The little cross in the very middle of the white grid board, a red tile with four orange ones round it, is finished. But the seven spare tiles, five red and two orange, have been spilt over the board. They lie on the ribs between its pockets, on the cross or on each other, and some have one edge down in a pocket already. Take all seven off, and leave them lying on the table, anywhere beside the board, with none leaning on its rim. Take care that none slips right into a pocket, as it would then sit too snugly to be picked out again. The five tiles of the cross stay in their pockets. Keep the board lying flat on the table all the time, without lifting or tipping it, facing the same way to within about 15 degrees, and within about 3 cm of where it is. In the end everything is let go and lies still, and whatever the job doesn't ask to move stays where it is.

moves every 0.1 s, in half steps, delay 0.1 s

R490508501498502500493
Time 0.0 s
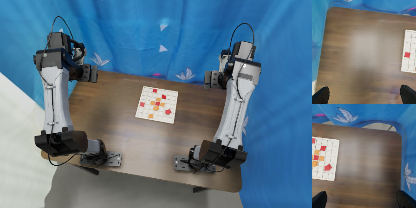C562 R567652357504588547600500493092 L428654368502589546600500495092

R479514503496504499493
R455530508492508501489
R438540512490516501492
R420558514486524500489
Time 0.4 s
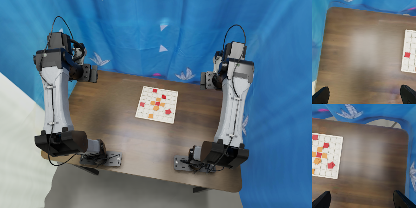C562 R558657358501591542600501495079 L428654368502589546600500495092

R411568517484532500492
R400584522480540501489
R394594523478544501492
R388602524477548503489
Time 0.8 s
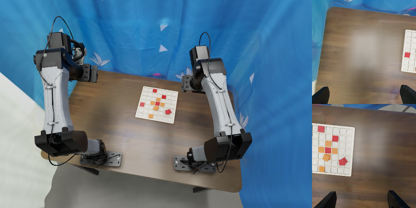C562 R539671361503596529599500487065 L428654368502589546600500495092

R386606526479548505492
R388610524479548505489
R389614520479546507492
R399614517481542510493
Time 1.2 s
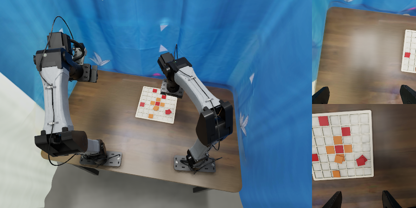C562 R518691365506599513595498470051 L428654368502589546600500495092

R405610514480538512500
R429604507482534512500
R443600503484528512500
R468590498487522508500
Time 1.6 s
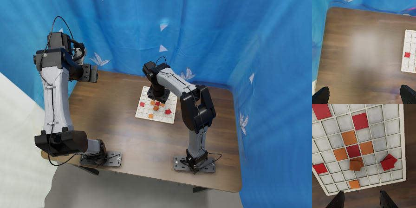C562 R506709367502600503589499455048 L428654368502589546600500495092

R483586494489516507500
R491554493494510503500
R497526494496506501500
R496506499
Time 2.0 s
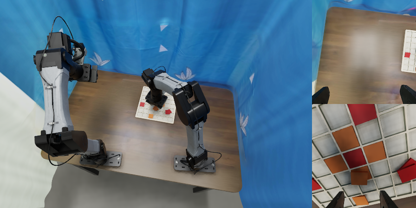C562 R504720366501600498587499450048 L428654368502589546600500495092

R496502501
R496502501
R496502501
R496502501
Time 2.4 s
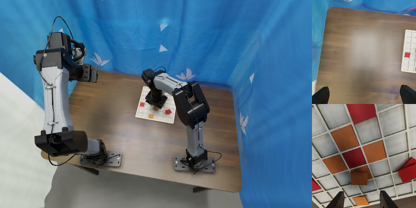C562 R504720366500600499586499449048 L428654368502589546600500495092

hold
hold
hold
R498506504500502500500
R497510506500506500500
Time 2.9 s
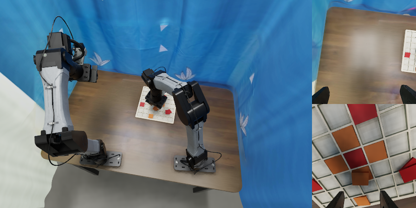C562 R504720367500600499586500449048 L428654368502589546600500495092

R497518506500506500500
R498522504
R500522500
R502522496
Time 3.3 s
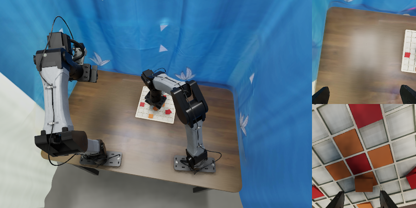C562 R503724368499600500585500447048 L428654368502589546600500495092

R502516496
R502514496
R502508498
R502504498
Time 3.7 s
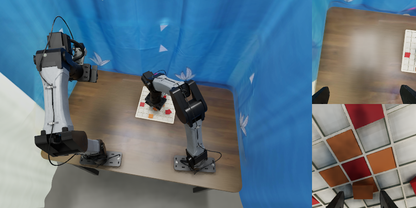C562 R503726367500600499584500447048 L428654368502589546600500495092

hold
hold
hold
R502502498498500500473
R502502500498500500473
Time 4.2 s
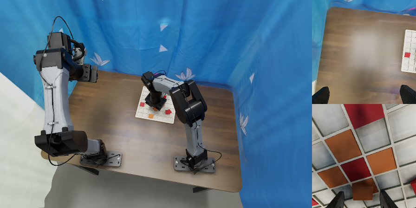C562 R503726367500600499584500447034 L428654368502589546600500495092

R502502500498500500487
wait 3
R497478506506500503506
R493454511513500508500
R478444515511496507500
R467434518511494507500
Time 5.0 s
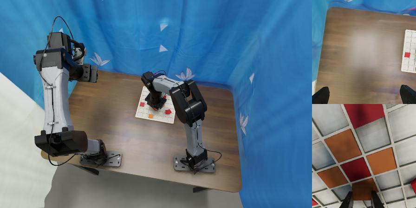C562 R503726367500600499584500447024 L428654368502589546600500495092

R432434530511488505500
R400442538509482505500
R378468539506476503500
R375494535500476500500
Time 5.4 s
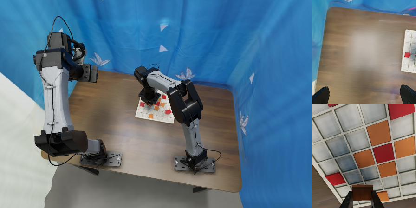C562 R490718371498600500589502454024 L428654368502589546600500495092

R383508532500476500500
R389512532502478500500
R420524524504482501500
R443536519506486503500
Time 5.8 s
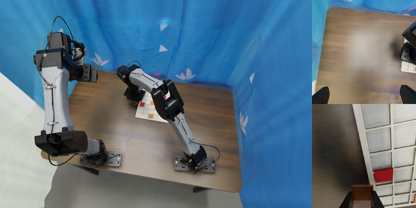C562 R472724375501600497594498465024 L428654368502589546600500495092

R472526513504490502500
R482510514506494503500
R486496514507496505500
R488496513506496503500
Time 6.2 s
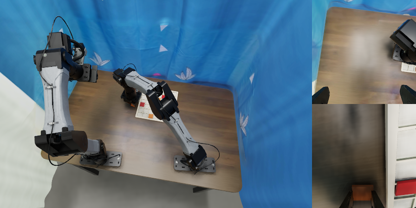C562 R470728375501600496594498467024 L428654368502589546600500495092

R491496509506496503500
R491496507504496502500
R493496507
R493496507
R493496507
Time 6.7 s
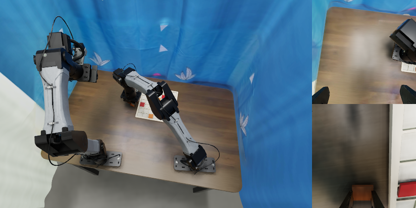C562 R470728376501600497595498468024 L428654368502589546600500495092

R493496505
R493496505
R496496503
R498496502
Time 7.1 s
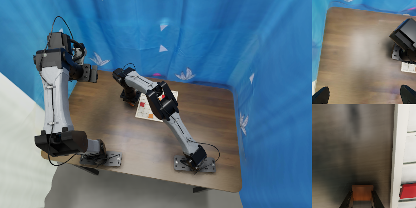C562 R469728376500600498595499469024 L428654368502589546600500495092

R498496500
hold
hold
R502496502
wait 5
R500494502502500500514
R500492502502500500512
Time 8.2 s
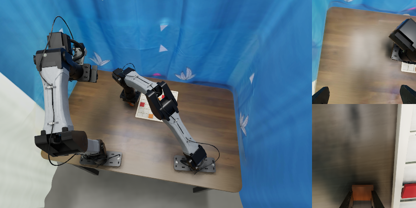C562 R469728376500600498595499469030 L428654368502589546600500495092

R497472506506500503506
R493452509509500507500
R501428508509500507500
R507406505507498505500
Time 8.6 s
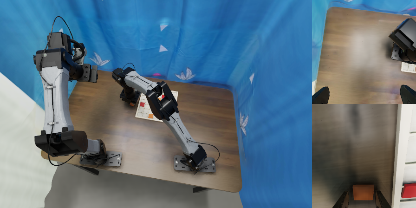C562 R469727376500600498595500469036 L428654368502589546600500495092

R524400505507496505500
R537408507507492507500
R556436503504490502505
R577466496498490498505
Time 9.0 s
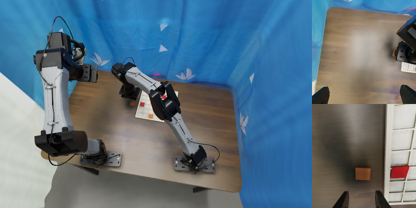C562 R471715377497600501596503473038 L428654368502589546600500495092

R578496492497490496500
R570510491497488496500
R547518494498490498500
R533520496500492500500
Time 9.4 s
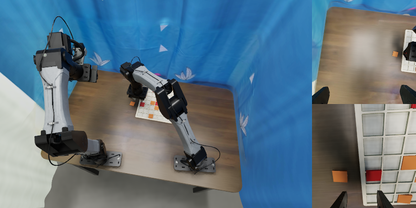C562 R481719376500600498597499477040 L428654368502589546600500495092

R523508497
R519494496
R516484498
R514482500
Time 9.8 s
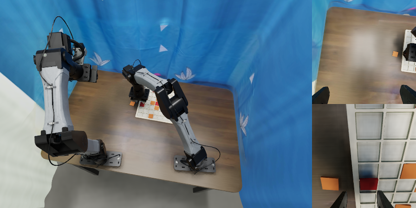C562 R482722375501600497598499480040 L428654368502589546600500495092

R514482500
R514482500
R512484502
R508490501
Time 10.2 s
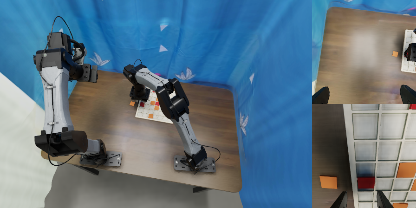C562 R483720375500600498598500479040 L428654368502589546600500495092

R504498499
hold
hold
hold
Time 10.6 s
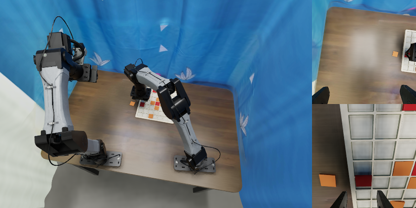C562 R484720375500600498598500479040 L428654368502589546600500495092

hold
R502506502
R504512502
R504518501
R504524501
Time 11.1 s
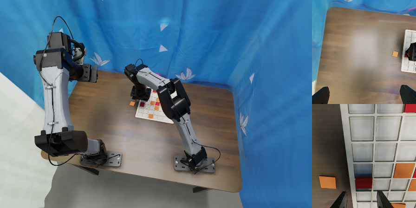C562 R484721376500600499598500479040 L428654368502589546600500495092

R502526498
R502526498
R502524496
R502524496
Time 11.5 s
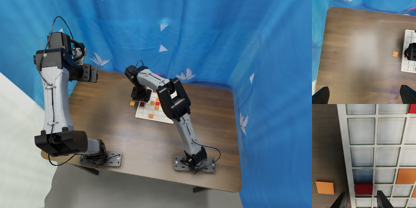C562 R484724376499600500598501479040 L428654368502589546600500495092

R502522496
R502518496
R502516496
R502516496
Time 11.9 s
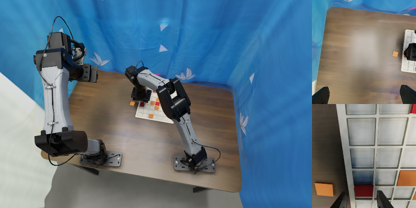C562 R484724376499600500598501479040 L428654368502589546600500495092

R502516496
R502516496
R502516496
R502516496
R502516496
R502516496
R502514496
R502508498
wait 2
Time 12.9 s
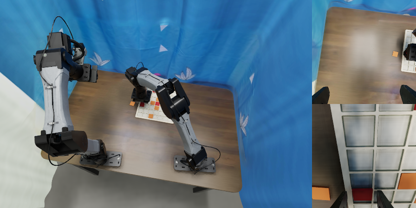C562 R484726376500600499598500479040 L428654368502589546600500495092

hold
R500500500500498500480
R500500500500498500480
R500500500500500500490
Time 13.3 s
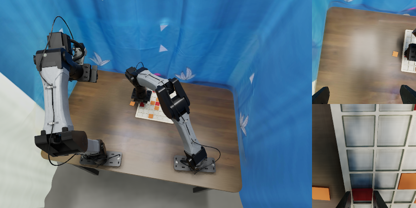C562 R484726376500600499598500480024 L428654368502589546600500495092

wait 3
R498484504504500502506
R495466507507500505500
R493452509509500507500
R490438513513500510500
R487430508513500510500
R483422506511500507500
R467426494509500507500
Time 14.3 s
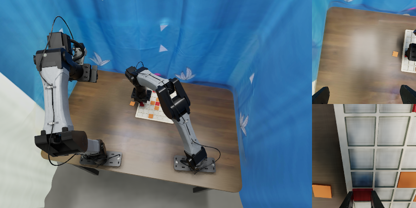C562 R484724375500600499598500480024 L428654368502589546600500495092

R445432487509500507500
R429446475507500505500
R418460463506500503500
R422486462502502502500
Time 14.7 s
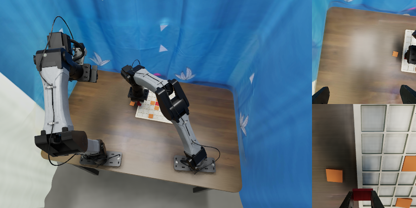C562 R477718372499600500598501481024 L428654368502589546600500495092

R432512463500504500500
R451534472498504498500
R462542481
R471530492
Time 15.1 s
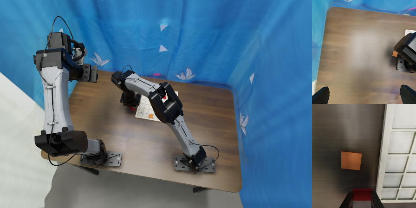C562 R469724367501600498598499481024 L428654368502589546600500495092

R483518494
R491508489
R491504489
R491500489
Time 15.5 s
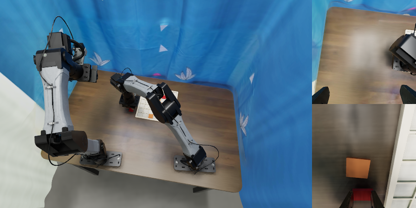C562 R469727367500600499598500480024 L428654368502589546600500495092

R491500491
R491500489
R491500491
R491498491
R495498495
hold
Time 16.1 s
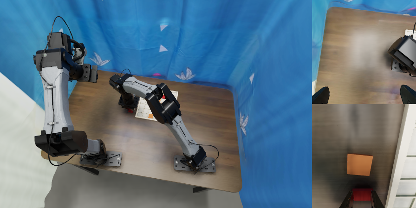C562 R467727366500600499598500480024 L428654368502589546600500495092

hold
hold
R500496502500500500514
R500492502500500500512
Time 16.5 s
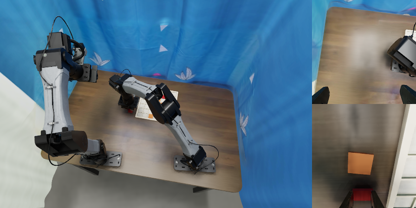C562 R467727366500600499598500480029 L428654368502589546600500495092

R495474505503500504506
R491454509507500509500
R500436512507500507500
R510416515507500507500
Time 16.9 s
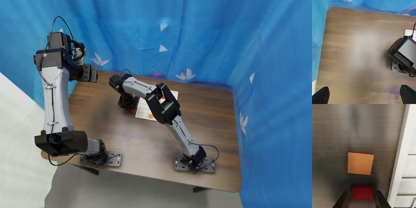C562 R468727366501600498598499480036 L428654368502589546600500495092

R538406531509500509500
R558400550511500511500
R599412563509500509500
R627436560505498505500
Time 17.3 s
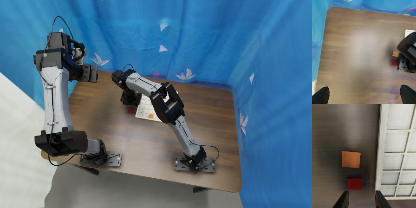C562 R476718370499600500597501478036 L428654368502589546600500495092

R642462554502494502505
R644470555502490502505
R635478551502488502500
R624480552504488502500
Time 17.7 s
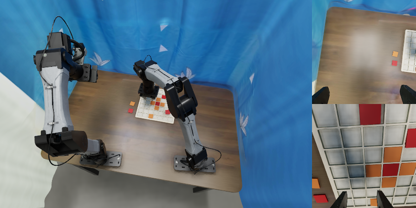C562 R500717379501600496597498475040 L428654368502589546600500495092

R597488543506486503500
R580494536508488503500
R548502522506488503500
R527506511506490503500
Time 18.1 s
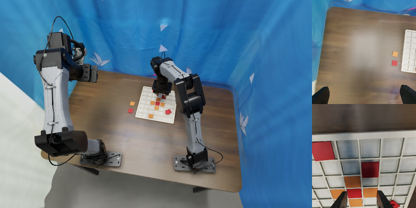C562 R514720385501600496597498478040 L428654368502589546600500495092

R511500505504492502500
R510492501
R507486505
R507486505
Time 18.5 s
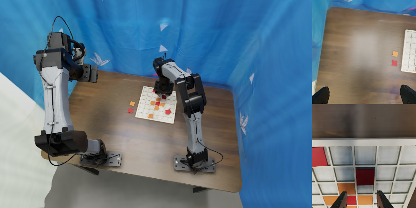C562 R515722385501600497598499480040 L428654368502589546600500495092

R507486505
R507486505
R507486505
R505488505
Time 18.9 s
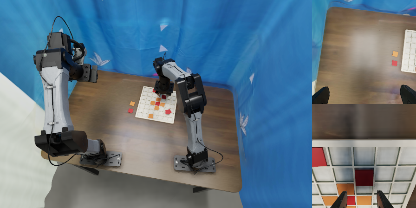C562 R515722385501600497598499481040 L428654368502589546600500495092

R502488502
R498488502
R498488502
R498490502
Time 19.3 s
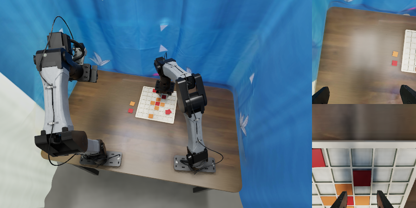C562 R516721386500600498598499481040 L428654368502589546600500495092

R498494502
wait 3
R498512500
R500526498502504502500
R501532496
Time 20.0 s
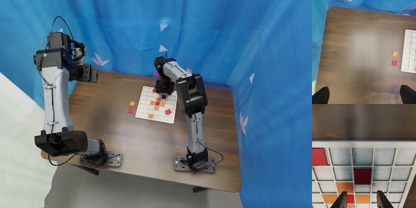C562 R515721386500600500598500481040 L428654368502589546600500495092

R503532490
R503526494
R503524494
R503520494
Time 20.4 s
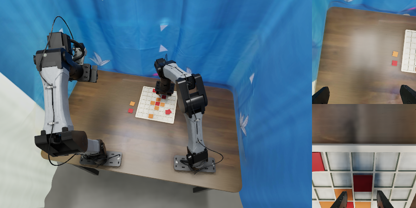C562 R516724386500600500598501481040 L428654368502589546600500495092

R503518492
R501518494
R501518494
R501516494
R501516494
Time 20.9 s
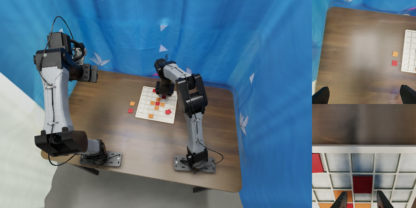C562 R516724386500600500598500481040 L428654368502589546600500495092

R501514494
R501512496
R501510496
R500508498
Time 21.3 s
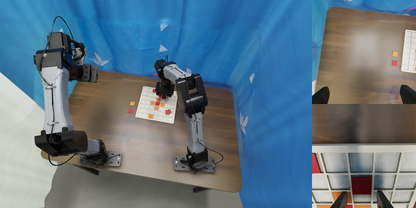C562 R516725385499600500598500480040 L428654368502589546600500495092

R500508498
R500508498
R500508498
R500506498
R500504500
hold
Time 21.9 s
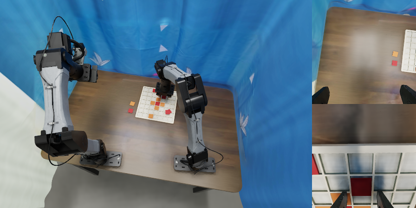C562 R516726385500600499598500480040 L428654368502589546600500495092

hold
hold
hold
hold
R500498502500498500480
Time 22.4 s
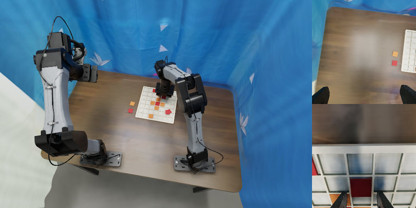C562 R516726385500600499598500480040 L428654368502589546600500495092

R500498502500498500480
R500498502500498500490
hold
hold
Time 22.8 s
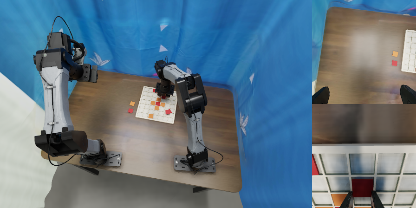C562 R516726385499600499598500480024 L428654368502589546600500495092

hold
R497482508506500501506
R497464512510500503500
R496450514514500504500
R494438517517500506500
R501430510517498506500
R510424503516496504500
R537434478510494503500
R564450454504492501500
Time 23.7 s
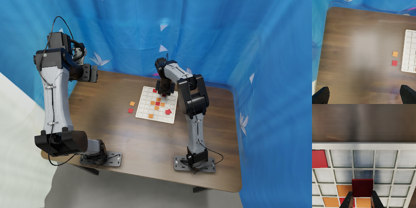C562 R517719386498600503598503481024 L428654368502589546600500495092

R590470429500488500500
R599486416498484498500
R593502417498482498500
R586512426500480498500
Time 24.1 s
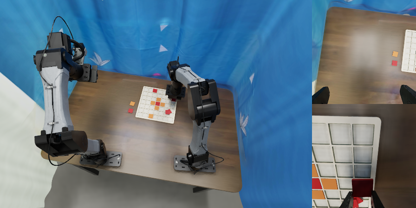C562 R533719373499600498599501484024 L428654368502589546600500495092

R561528445502482500500
R541540461502484500500
R517530478502488498500
R508518485502492498500
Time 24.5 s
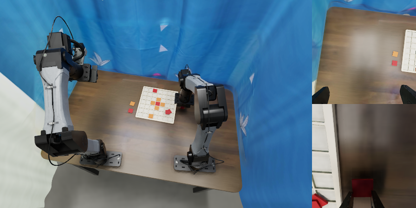C562 R541725366499600497600501490024 L428654368502589546600500495092

R503506492
R503504488
R503502488
R503500490
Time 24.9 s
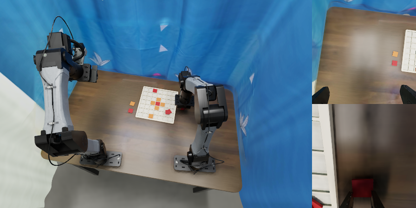C562 R541726366499600498600501492024 L428654368502589546600500495092

R503500490
R503500490
R503496494
R502494496
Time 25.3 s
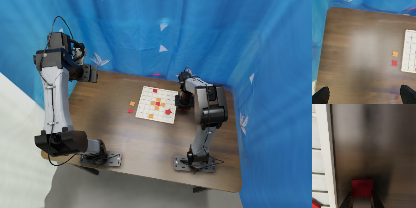C562 R541727365499600498600501492024 L428654368502589546600500495092

R502496498
R502496500
R502496502
R502496502
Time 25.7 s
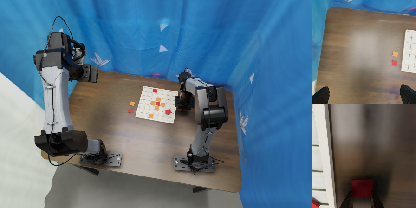C562 R542727365499600498600500492024 L428654368502589546600500495092

R500496502
hold
hold
hold
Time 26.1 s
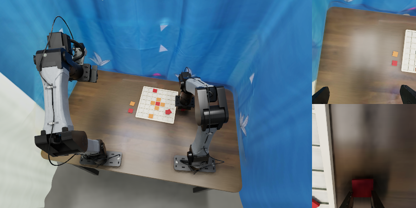C562 R542726365500600498600500492024 L428654368502589546600500495092

hold
R500498502500500500514
R500494502502500500512
R499480508508500501507
R498464514514500502500
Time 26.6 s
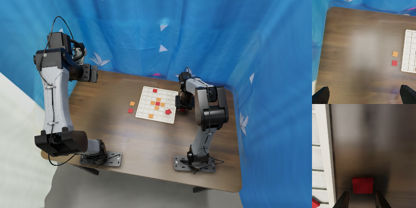C562 R542725365500600500600500492036 L428654368502589546600500495092

R491450509510500501500
R482444502
R458450495500496500500
R435452502502494500500
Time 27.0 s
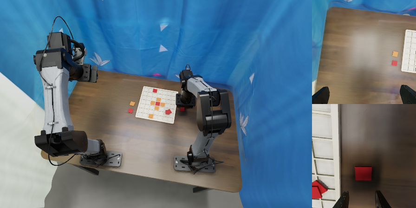C562 R540718364499600502600501493036 L428654368502589546600500495092

R418466496500494502505
R414480493498498502505
R418496492498500502500
R426510493496500499500
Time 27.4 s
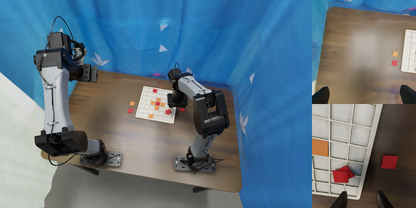C562 R527715362499600501600501501040 L428654368502589546600500495092

R450528496
R468544500494504499500
R483538504494504499500
R493530495492504499500
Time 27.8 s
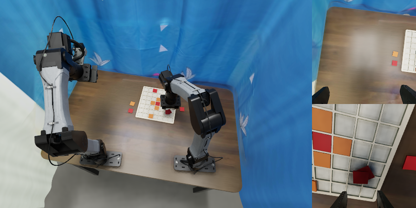C562 R521718362499600502600501501040 L428654368502589546600500495092

R495524489492502499500
R495522491492502499500
R495520491492502499500
R493518491492502499500
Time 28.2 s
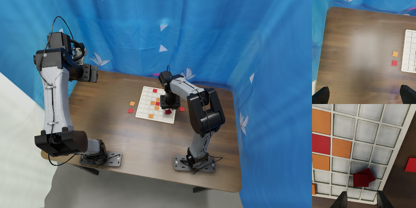C562 R521719362499600501600501500040 L428654368502589546600500495092

R493516493494502499500
R495510495
R496504498
hold
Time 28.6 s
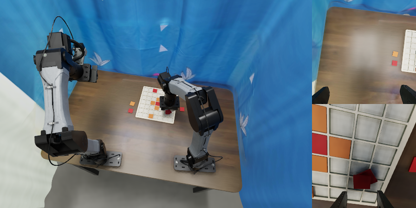C562 R521720361500600499600500500040 L428654368502589546600500495092

hold
hold
R500510500
R498518498500504500500
R501524496
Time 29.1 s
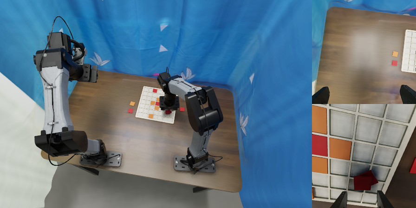C562 R520722361500600500600500499040 L428654368502589546600500495092

R501524494
R502518496
R502514496
R502508496
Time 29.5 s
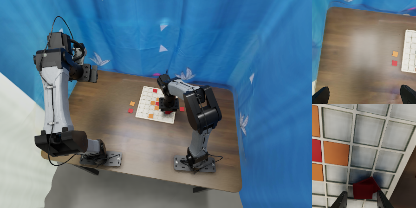C562 R520725361500600499600500498040 L428654368502589546600500495092

R502504496
hold
hold
hold
hold
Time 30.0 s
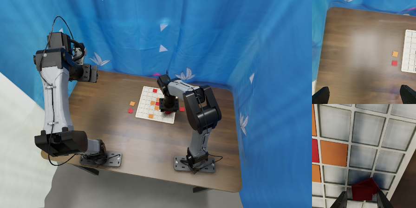C562 R521725361500600499600500498040 L428654368502589546600500495092

hold
hold
R500500500500500500480
R500500500500500500480
R500500500500500500490
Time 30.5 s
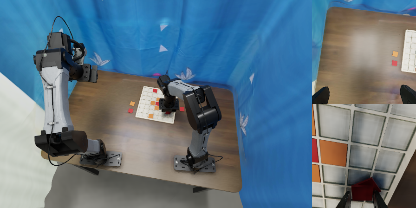C562 R521725360500600499600500498024 L428654368502589546600500495092

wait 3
R497478508508500503506
R494458513515500506500
R503448510513496506500
R511440507511494505500
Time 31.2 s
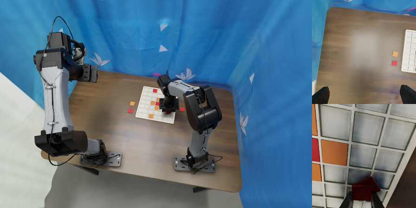C562 R520723361499600502600501498024 L428654368502589546600500495092

R531452496506486503500
R550460490502480502500
R568472484500474500500
R576486475498468498500
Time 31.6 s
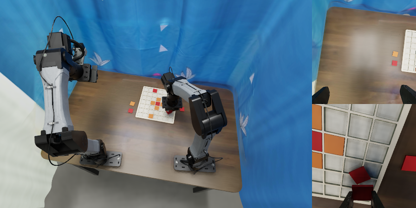C562 R527719360498600501600502503024 L428654368502589546600500495092

R572502475498466498500
R568512474498466498500
R551526482500470498500
R533538494504474499500
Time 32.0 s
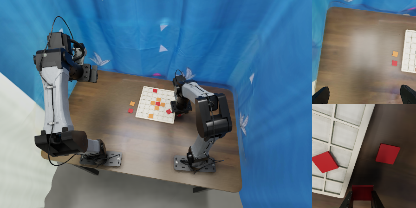C562 R537723354500600497599501516024 L428654368502589546600500495092

R518528500504482499500
R514520498500488498500
R510510499498494500500
R510506499
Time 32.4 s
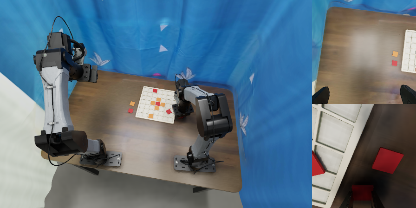C562 R538727354499600499597501523024 L428654368502589546600500495092

R510502499
R508500501
R508500501
R508500501
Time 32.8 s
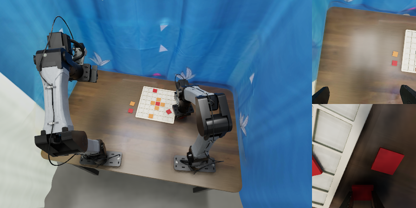C562 R539727354499600499597501523024 L428654368502589546600500495092

R508500501
R504500501
hold
hold
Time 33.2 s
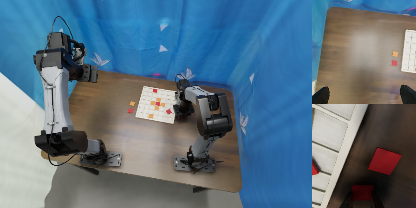C562 R539727354499600498597501524024 L428654368502589546600500495092

hold
R500496502502500500514
R500494502502500500512
R499480508510500501506
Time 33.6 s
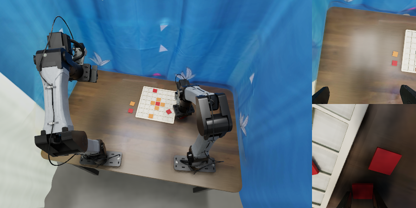C562 R539727354499600498597501524036 L428654368502589546600500495092

R498464516516500502500
R492444517516498502500
R484428518512494502500
R462432527508488501500
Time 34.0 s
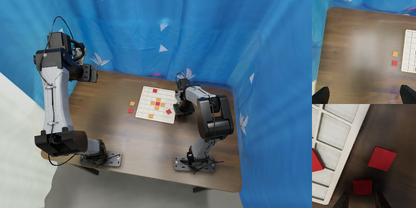C562 R539723354499600499597501524036 L428654368502589546600500495092

R444436543510482501500
R428454543506474501505
R423476539500474500505
R428498531498474500500
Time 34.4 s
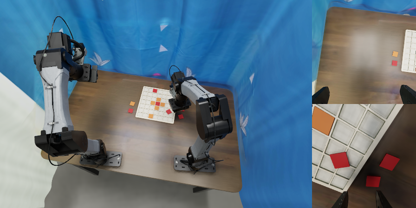C562 R530716360499600500594501535040 L428654368502589546600500495092

R434508528498474500500
R455518521500480500500
R468526516500484500500
R480516512502490500500
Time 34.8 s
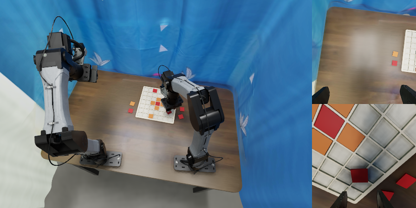C562 R523721362500600497589501545040 L428654368502589546600500495092

R485504510504492501500
R485496508506494501500
R485494508506496501500
R487494506
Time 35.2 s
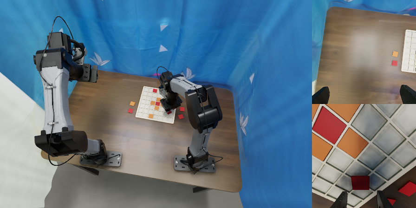C562 R523722362500600497589501546040 L428654368502589546600500495092

R489494507
R491494507
R495494505
R497494506
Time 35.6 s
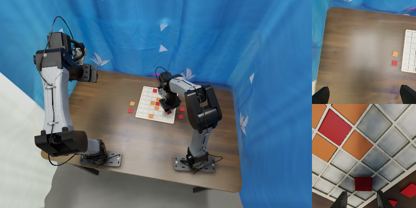C562 R522722362500600497588501548040 L428654368502589546600500495092

R499496506
R499496506
R498494504
R498496504
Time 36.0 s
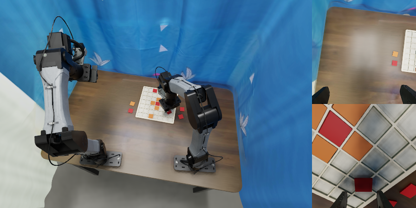C562 R521722363500600498588501548040 L428654368502589546600500495092

R498496504
R500496502
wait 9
R500506502
R501516504
R502522500
R505528493
R508532487492500497500
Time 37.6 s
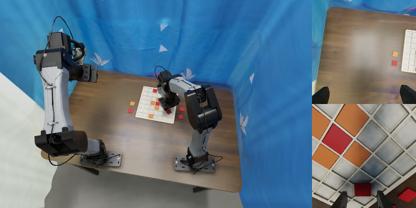C562 R520722366499600503588500548040 L428654368502589546600500495092

R510536481490500497500
R511536477488500497500
R513534473486500496500
R511534473486500496500
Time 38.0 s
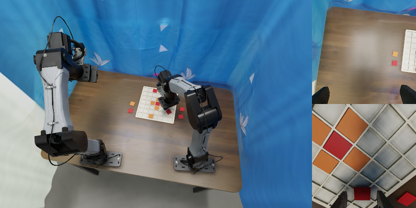C562 R520722366498600504588500548040 L428654368502589546600500495092

R511534473486500496500
R511534473486500496500
R509528479488500497500
R504518486492498497500
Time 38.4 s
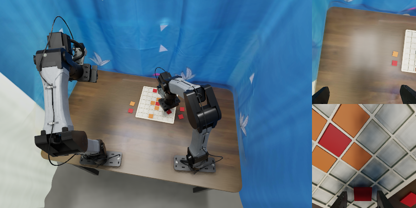C562 R521725364500600500588500548040 L428654368502589546600500495092

R503508494
R501504496
R501502496
hold
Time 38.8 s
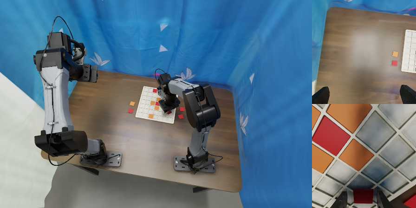C562 R521726363500600499588500548040 L428654368502589546600500495092

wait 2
R500500498498500500480
R500500500500500500480
R500500500500500500490
hold
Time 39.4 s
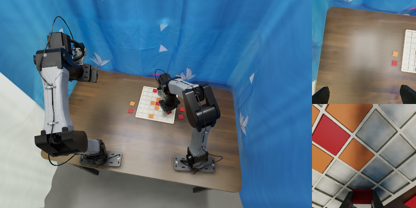C562 R521726363500600499588500548024 L428654368502589546600500495092

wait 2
R497478508508500503506
R494456513515500506500
R487446504513494506500
R481438494511486505500
R464448467508472503500
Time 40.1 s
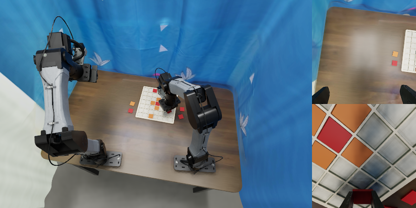C562 R521722362499600500587500549024 L428654368502589546600500495092

R444456449506460503500
R433470427504450502500
R430484417502444502500
R434500417500446500500
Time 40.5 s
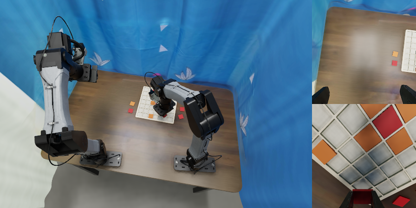C562 R511720351500600499572500570024 L428654368502589546600500495092

R439508424500448500500
R456524448502460502500
R470536470503470504500
R483530488503484504500
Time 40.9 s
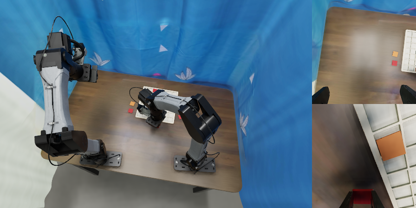C562 R503724340501600498552501585024 L428654368502589546600500495092

R493522493502490500500
R494512497
R494504501
R494502501
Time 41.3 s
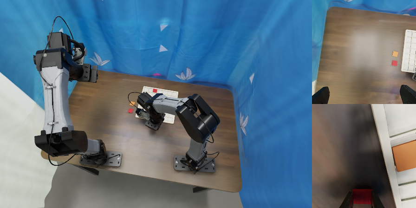C562 R503727339502600498549501587024 L428654368502589546600500495092

R494500503
R494500503
R494500501
R494500501
hold
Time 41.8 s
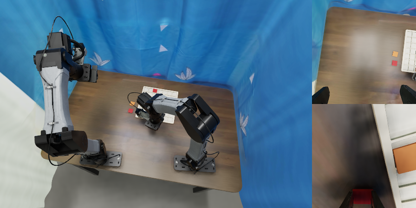C562 R502727339501600498549501587024 L428654368502589546600500495092

hold
hold
hold
R500498502500500502514
R500496502502500502512
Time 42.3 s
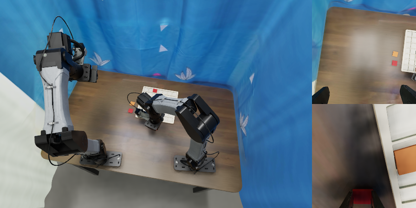C562 R502727339501600499549501587029 L428654368502589546600500495092

R495480507505500507506
R491464511511502511500
R490446517511498509500
R491432521509494507500
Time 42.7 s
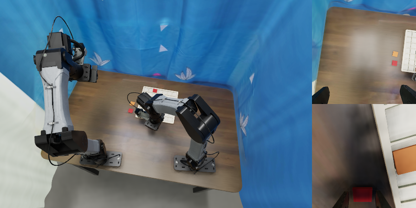C562 R502725340499600501548500588036 L428654368502589546600500495092

R489436537505486505500
R481438558505478507500
R481452570503472504505
R485474571500468500505
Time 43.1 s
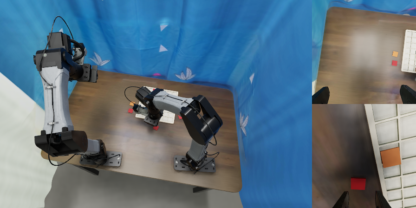C562 R500717345498600501540499592038 L428654368502589546600500495092

R490494561498468498500
R493502556498468498500
R497510542500474500500
R498520530500480500500
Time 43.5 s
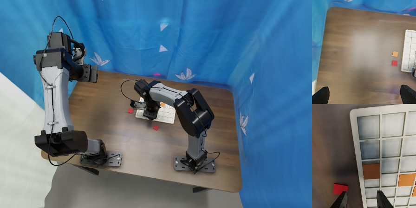C562 R498720352501600498525501597040 L428654368502589546600500495092

R499510522500488500500
R500502518502494500500
R500492518
R499488520
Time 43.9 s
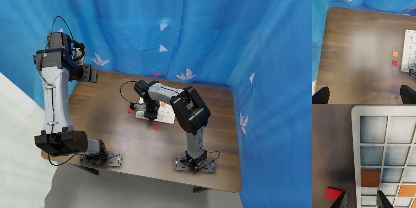C562 R498723352502600497519503598040 L428654368502589546600500495092

R499488520
R499488520
R500490516
R499494510
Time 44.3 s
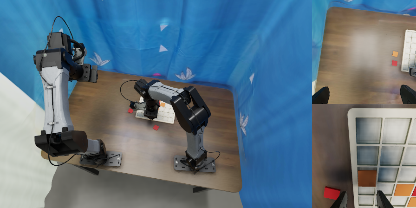C562 R498722354501600498519502598040 L428654368502589546600500495092

R499496504
hold
hold
hold
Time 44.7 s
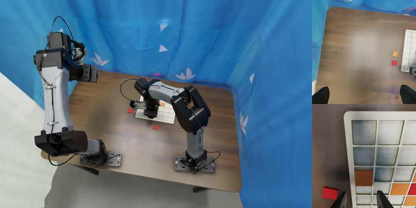C562 R498721355501600499519501598040 L428654368502589546600500495092

R500510502
R499518504
R499524504
R500526500
R502524496
R505522493
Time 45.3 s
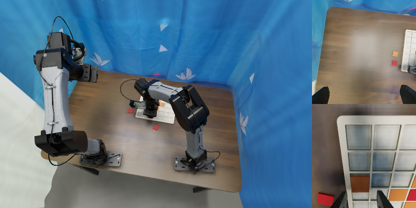C562 R497724356500600500519500598040 L428654368502589546600500495092

R507520489
R510518487
R510516487
R510516485
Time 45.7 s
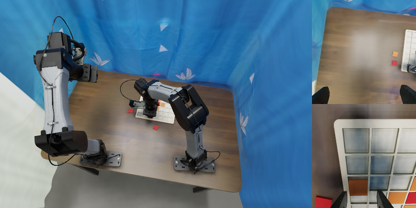C562 R497724357500600500519500598040 L428654368502589546600500495092

R510516485
R510514487
R505508493
R502504496
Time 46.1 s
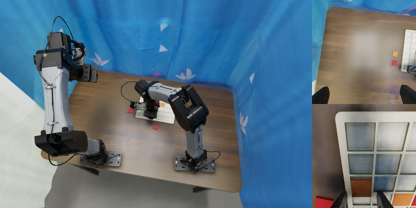C562 R498726355501600499519501598040 L428654368502589546600500495092

hold
hold
hold
R500500500500500500480
R500500500500500500480
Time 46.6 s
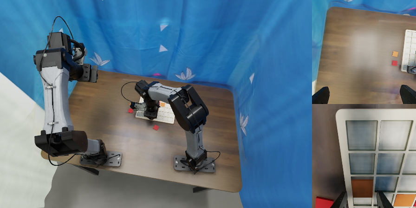C562 R498726355501600499519501598031 L428654368502589546600500495092

R500500500500500500490
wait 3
R496484503503500504506
R493470507509500507500
R491456511513500510500
R488444515517500512500
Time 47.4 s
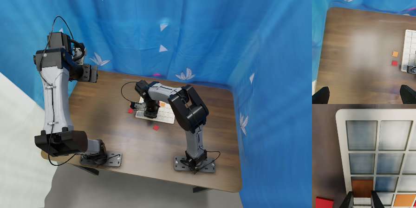C562 R498726355500600499519501598024 L428654368502589546600500495092

R489438509513500512500
R490442501509500507500
R486452482503500504500
R479456471504500502500
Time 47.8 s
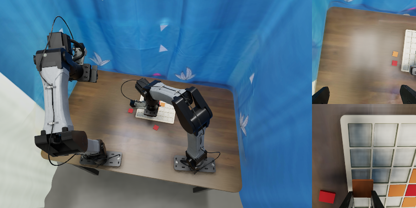C562 R498721355499600501519499598024 L428654368502589546600500495092

R473462458504500502500
R470472448502502502500
R477490443498504500500
R483506441496506498500
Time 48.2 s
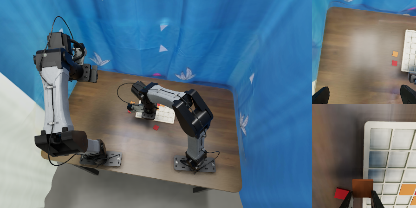C562 R494720348500600500517500598024 L428654368502589546600500495092

R487522456
R488534470
R490526485
R496518487
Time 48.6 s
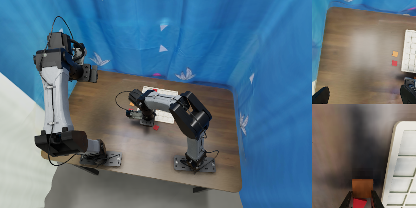C562 R493726342501600499519501598024 L428654368502589546600500495092

R495510491
R495504493
R493500493
R493498493
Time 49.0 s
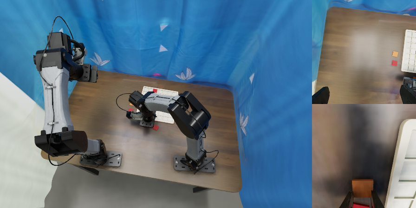C562 R494727342501600499520501598024 L428654368502589546600500495092

R493498495
R493498493
R495498495
R496498498
hold
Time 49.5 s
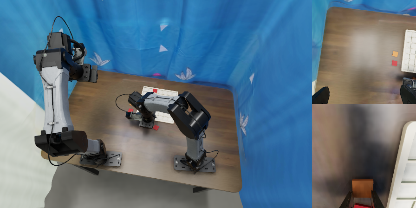C562 R493727341501600499520501598024 L428654368502589546600500495092

hold
R498496502500500500514
R498494502500498502512
R493478505505498507507
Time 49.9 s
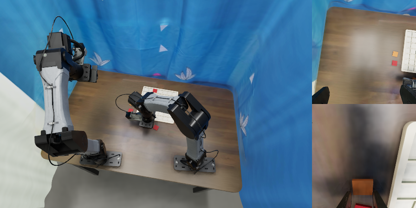C562 R493727341501600499520501598036 L428654368502589546600500495092

R489462511509498511500
R491446521509500509500
R494434530507498509500
R499432568507498507500
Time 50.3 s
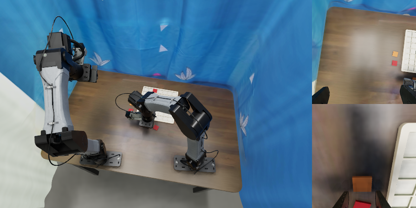C562 R493724341500600499520500598036 L428654368502589546600500495092

R503434603507498509500
R512448641505498507500
R521472652
R526488659498492500505
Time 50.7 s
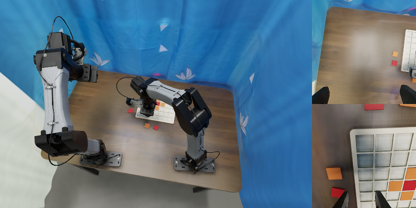C562 R495716361499600502523499597036 L428654368502589546600500495092

R528490663498490500505
R524494660500490500500
R525500652502490500500
R523510624502490500500
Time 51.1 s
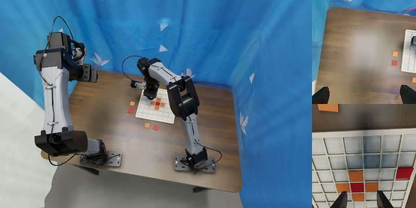C562 R498716387501600499523501597040 L428654368502589546600500495092

R522516600502492500500
R517520561500494500500
R512524536
R512514518
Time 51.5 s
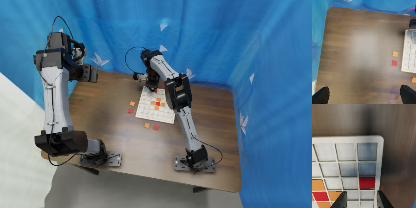C562 R500721398501600498521502598040 L428654368502589546600500495092

R510504513
R510500513
R510498513
R510498513
R510498513
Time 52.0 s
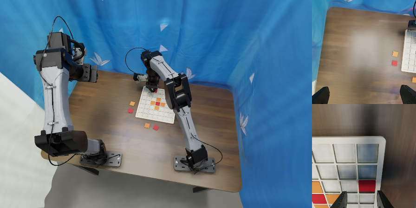C562 R500721398501600498520502598040 L428654368502589546600500495092

R511498511
R507498507
hold
hold
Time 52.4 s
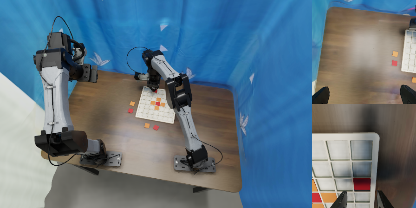C562 R501721399501600499520501598040 L428654368502589546600500495092

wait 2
R500512498
R502520496
R503526492
R506530487
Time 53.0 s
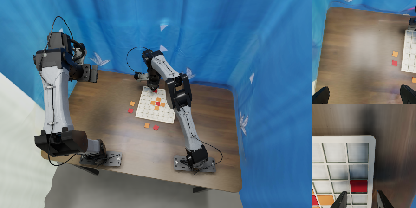C562 R501723400500600500520500598040 L428654368502589546600500495092

R505522489
R503518490
R503514490
R503510490
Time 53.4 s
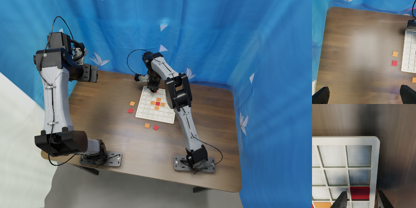C562 R501725400500600500520500598040 L428654368502589546600500495092

R505510491
R505510491
R503508490
R503508490
R503504492
R502500496
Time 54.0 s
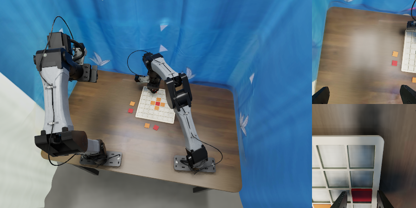C562 R501726399501600498520501598040 L428654368502589546600500495092

hold
hold
hold
hold
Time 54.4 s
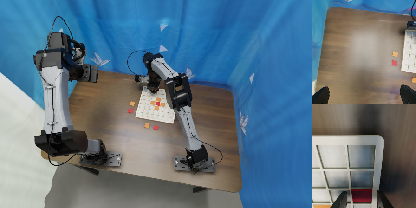C562 R501726399501600499520501598040 L428654368502589546600500495092

hold
hold
R500500498500498500480
R500500498500498500480
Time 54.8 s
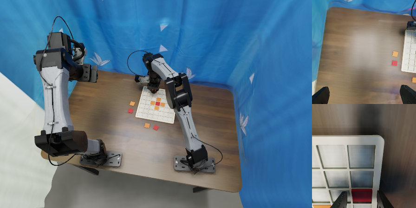C562 R502726399501600499520501598032 L428654368502589546600500495092

R499500496498498500489
hold
hold
hold
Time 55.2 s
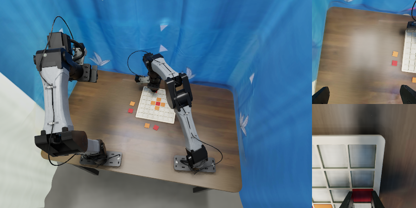C562 R502726399501600499519501598024 L428654368502589546600500495092

R495482505506500503506
R495464509509500505500
R495448509511500505500
R492434513515500506500
R500422512513500506500
R507416509511500505500
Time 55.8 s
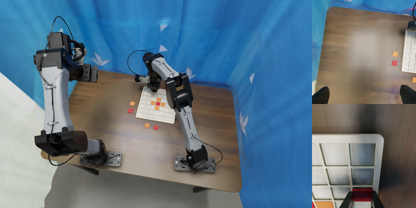C562 R502723399500600500519500598024 L428654368502589546600500495092

R538426503509500505500
R566432504511502505500
R604444491508502503500
R623460487508500503500
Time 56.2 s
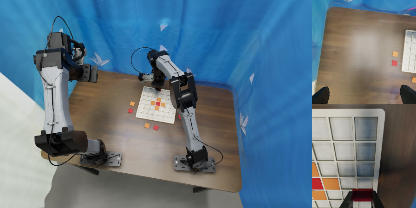C562 R512718396501600499521501598024 L428654368502589546600500495092

R632480480504496502500
R632492476504494502500
R617502481504494502500
R603508483504492501500
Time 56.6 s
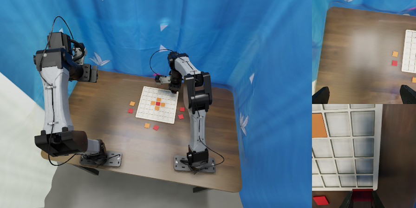C562 R536721391501600496523504597024 L428654368502589546600500495092

R566518492506492501500
R538526499506492501500
R516514504508494501500
R505504507508496501500
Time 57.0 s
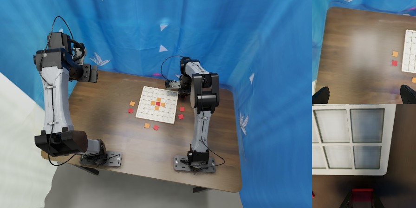C562 R545727389501600496520504598024 L428654368502589546600500495092

R503496508506498501500
R503496506
R503496506
R503496506
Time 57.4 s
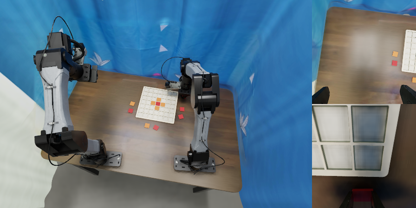C562 R545727389501600496519503598024 L428654368502589546600500495092

R503496506
R503496506
R503496506
R501496504
R502496502
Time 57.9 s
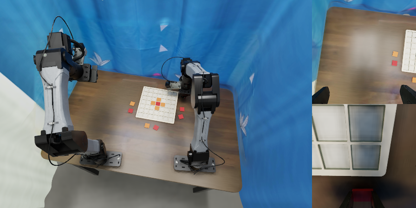C562 R545727389500600498519502598024 L428654368502589546600500495092

R500496502
R500496502
R500496502
R500496500
R500496502
R498496502
R498496502
R498496502
R498494502502500500514
R498492502502500500512
R497474508508500501506
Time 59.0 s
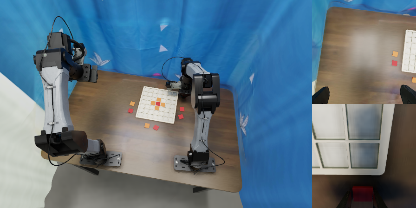C562 R546727389500600498519502598036 L428654368502589546600500495092

R497456512514500502500
R497438510512500502500
R497432506508500501500
R498418498504500501515
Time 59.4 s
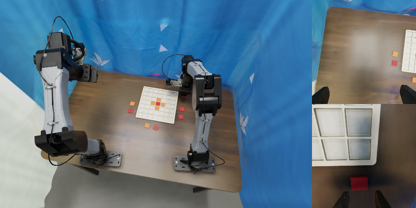C562 R546720390500600502519498598036 L428654368502589546600500495092

R498398500506500501515
R499382496508500501530
R499380492510500501524
R498400488510500501530
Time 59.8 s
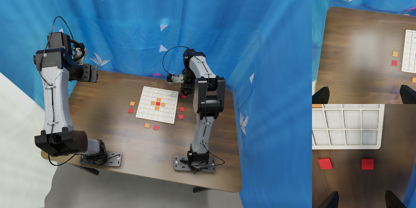C562 R546704386500600501519499598073 L428654368502589546600500495092

R498418488508500501519
R499448496506500501509
R498470504
R497484508
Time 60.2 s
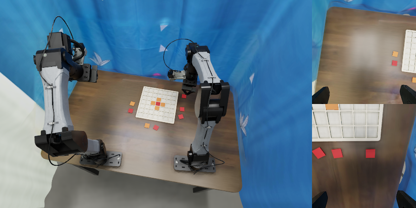C562 R546696384500600503519497598091 L428654368502589546600500495092

R497486506
R497486506
R497486506
R497488506
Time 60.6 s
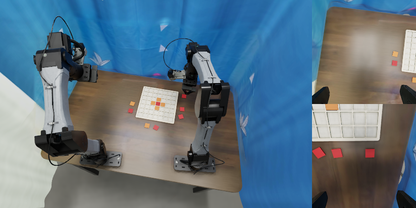C562 R546695384500600504519497598091 L428654368502589546600500495092

R498494504
R498496502
hold
hold
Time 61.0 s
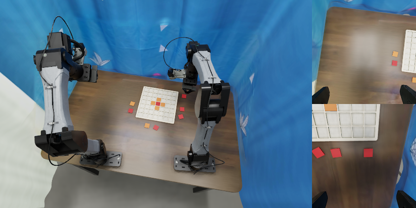C562 R546694384500600504519496598091 L428654368502589546600500495092

hold
hold
hold
hold
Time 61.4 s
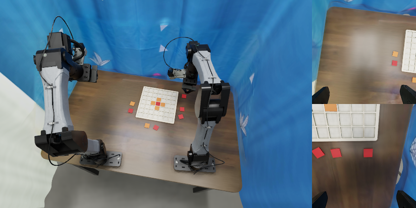C562 R546694384500600504519496598091 L428654368502589546600500495092

hold
hold
hold
hold
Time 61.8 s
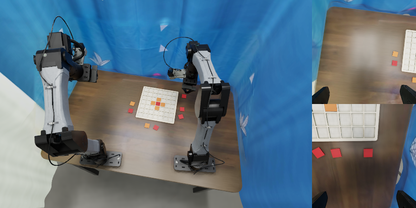C562 R546694384500600504519496598091 L428654368502589546600500495092

hold
hold
hold
hold
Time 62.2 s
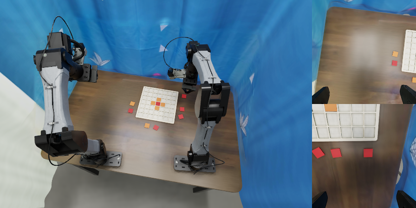C562 R546694384500600504519496598091 L428654368502589546600500495092

done
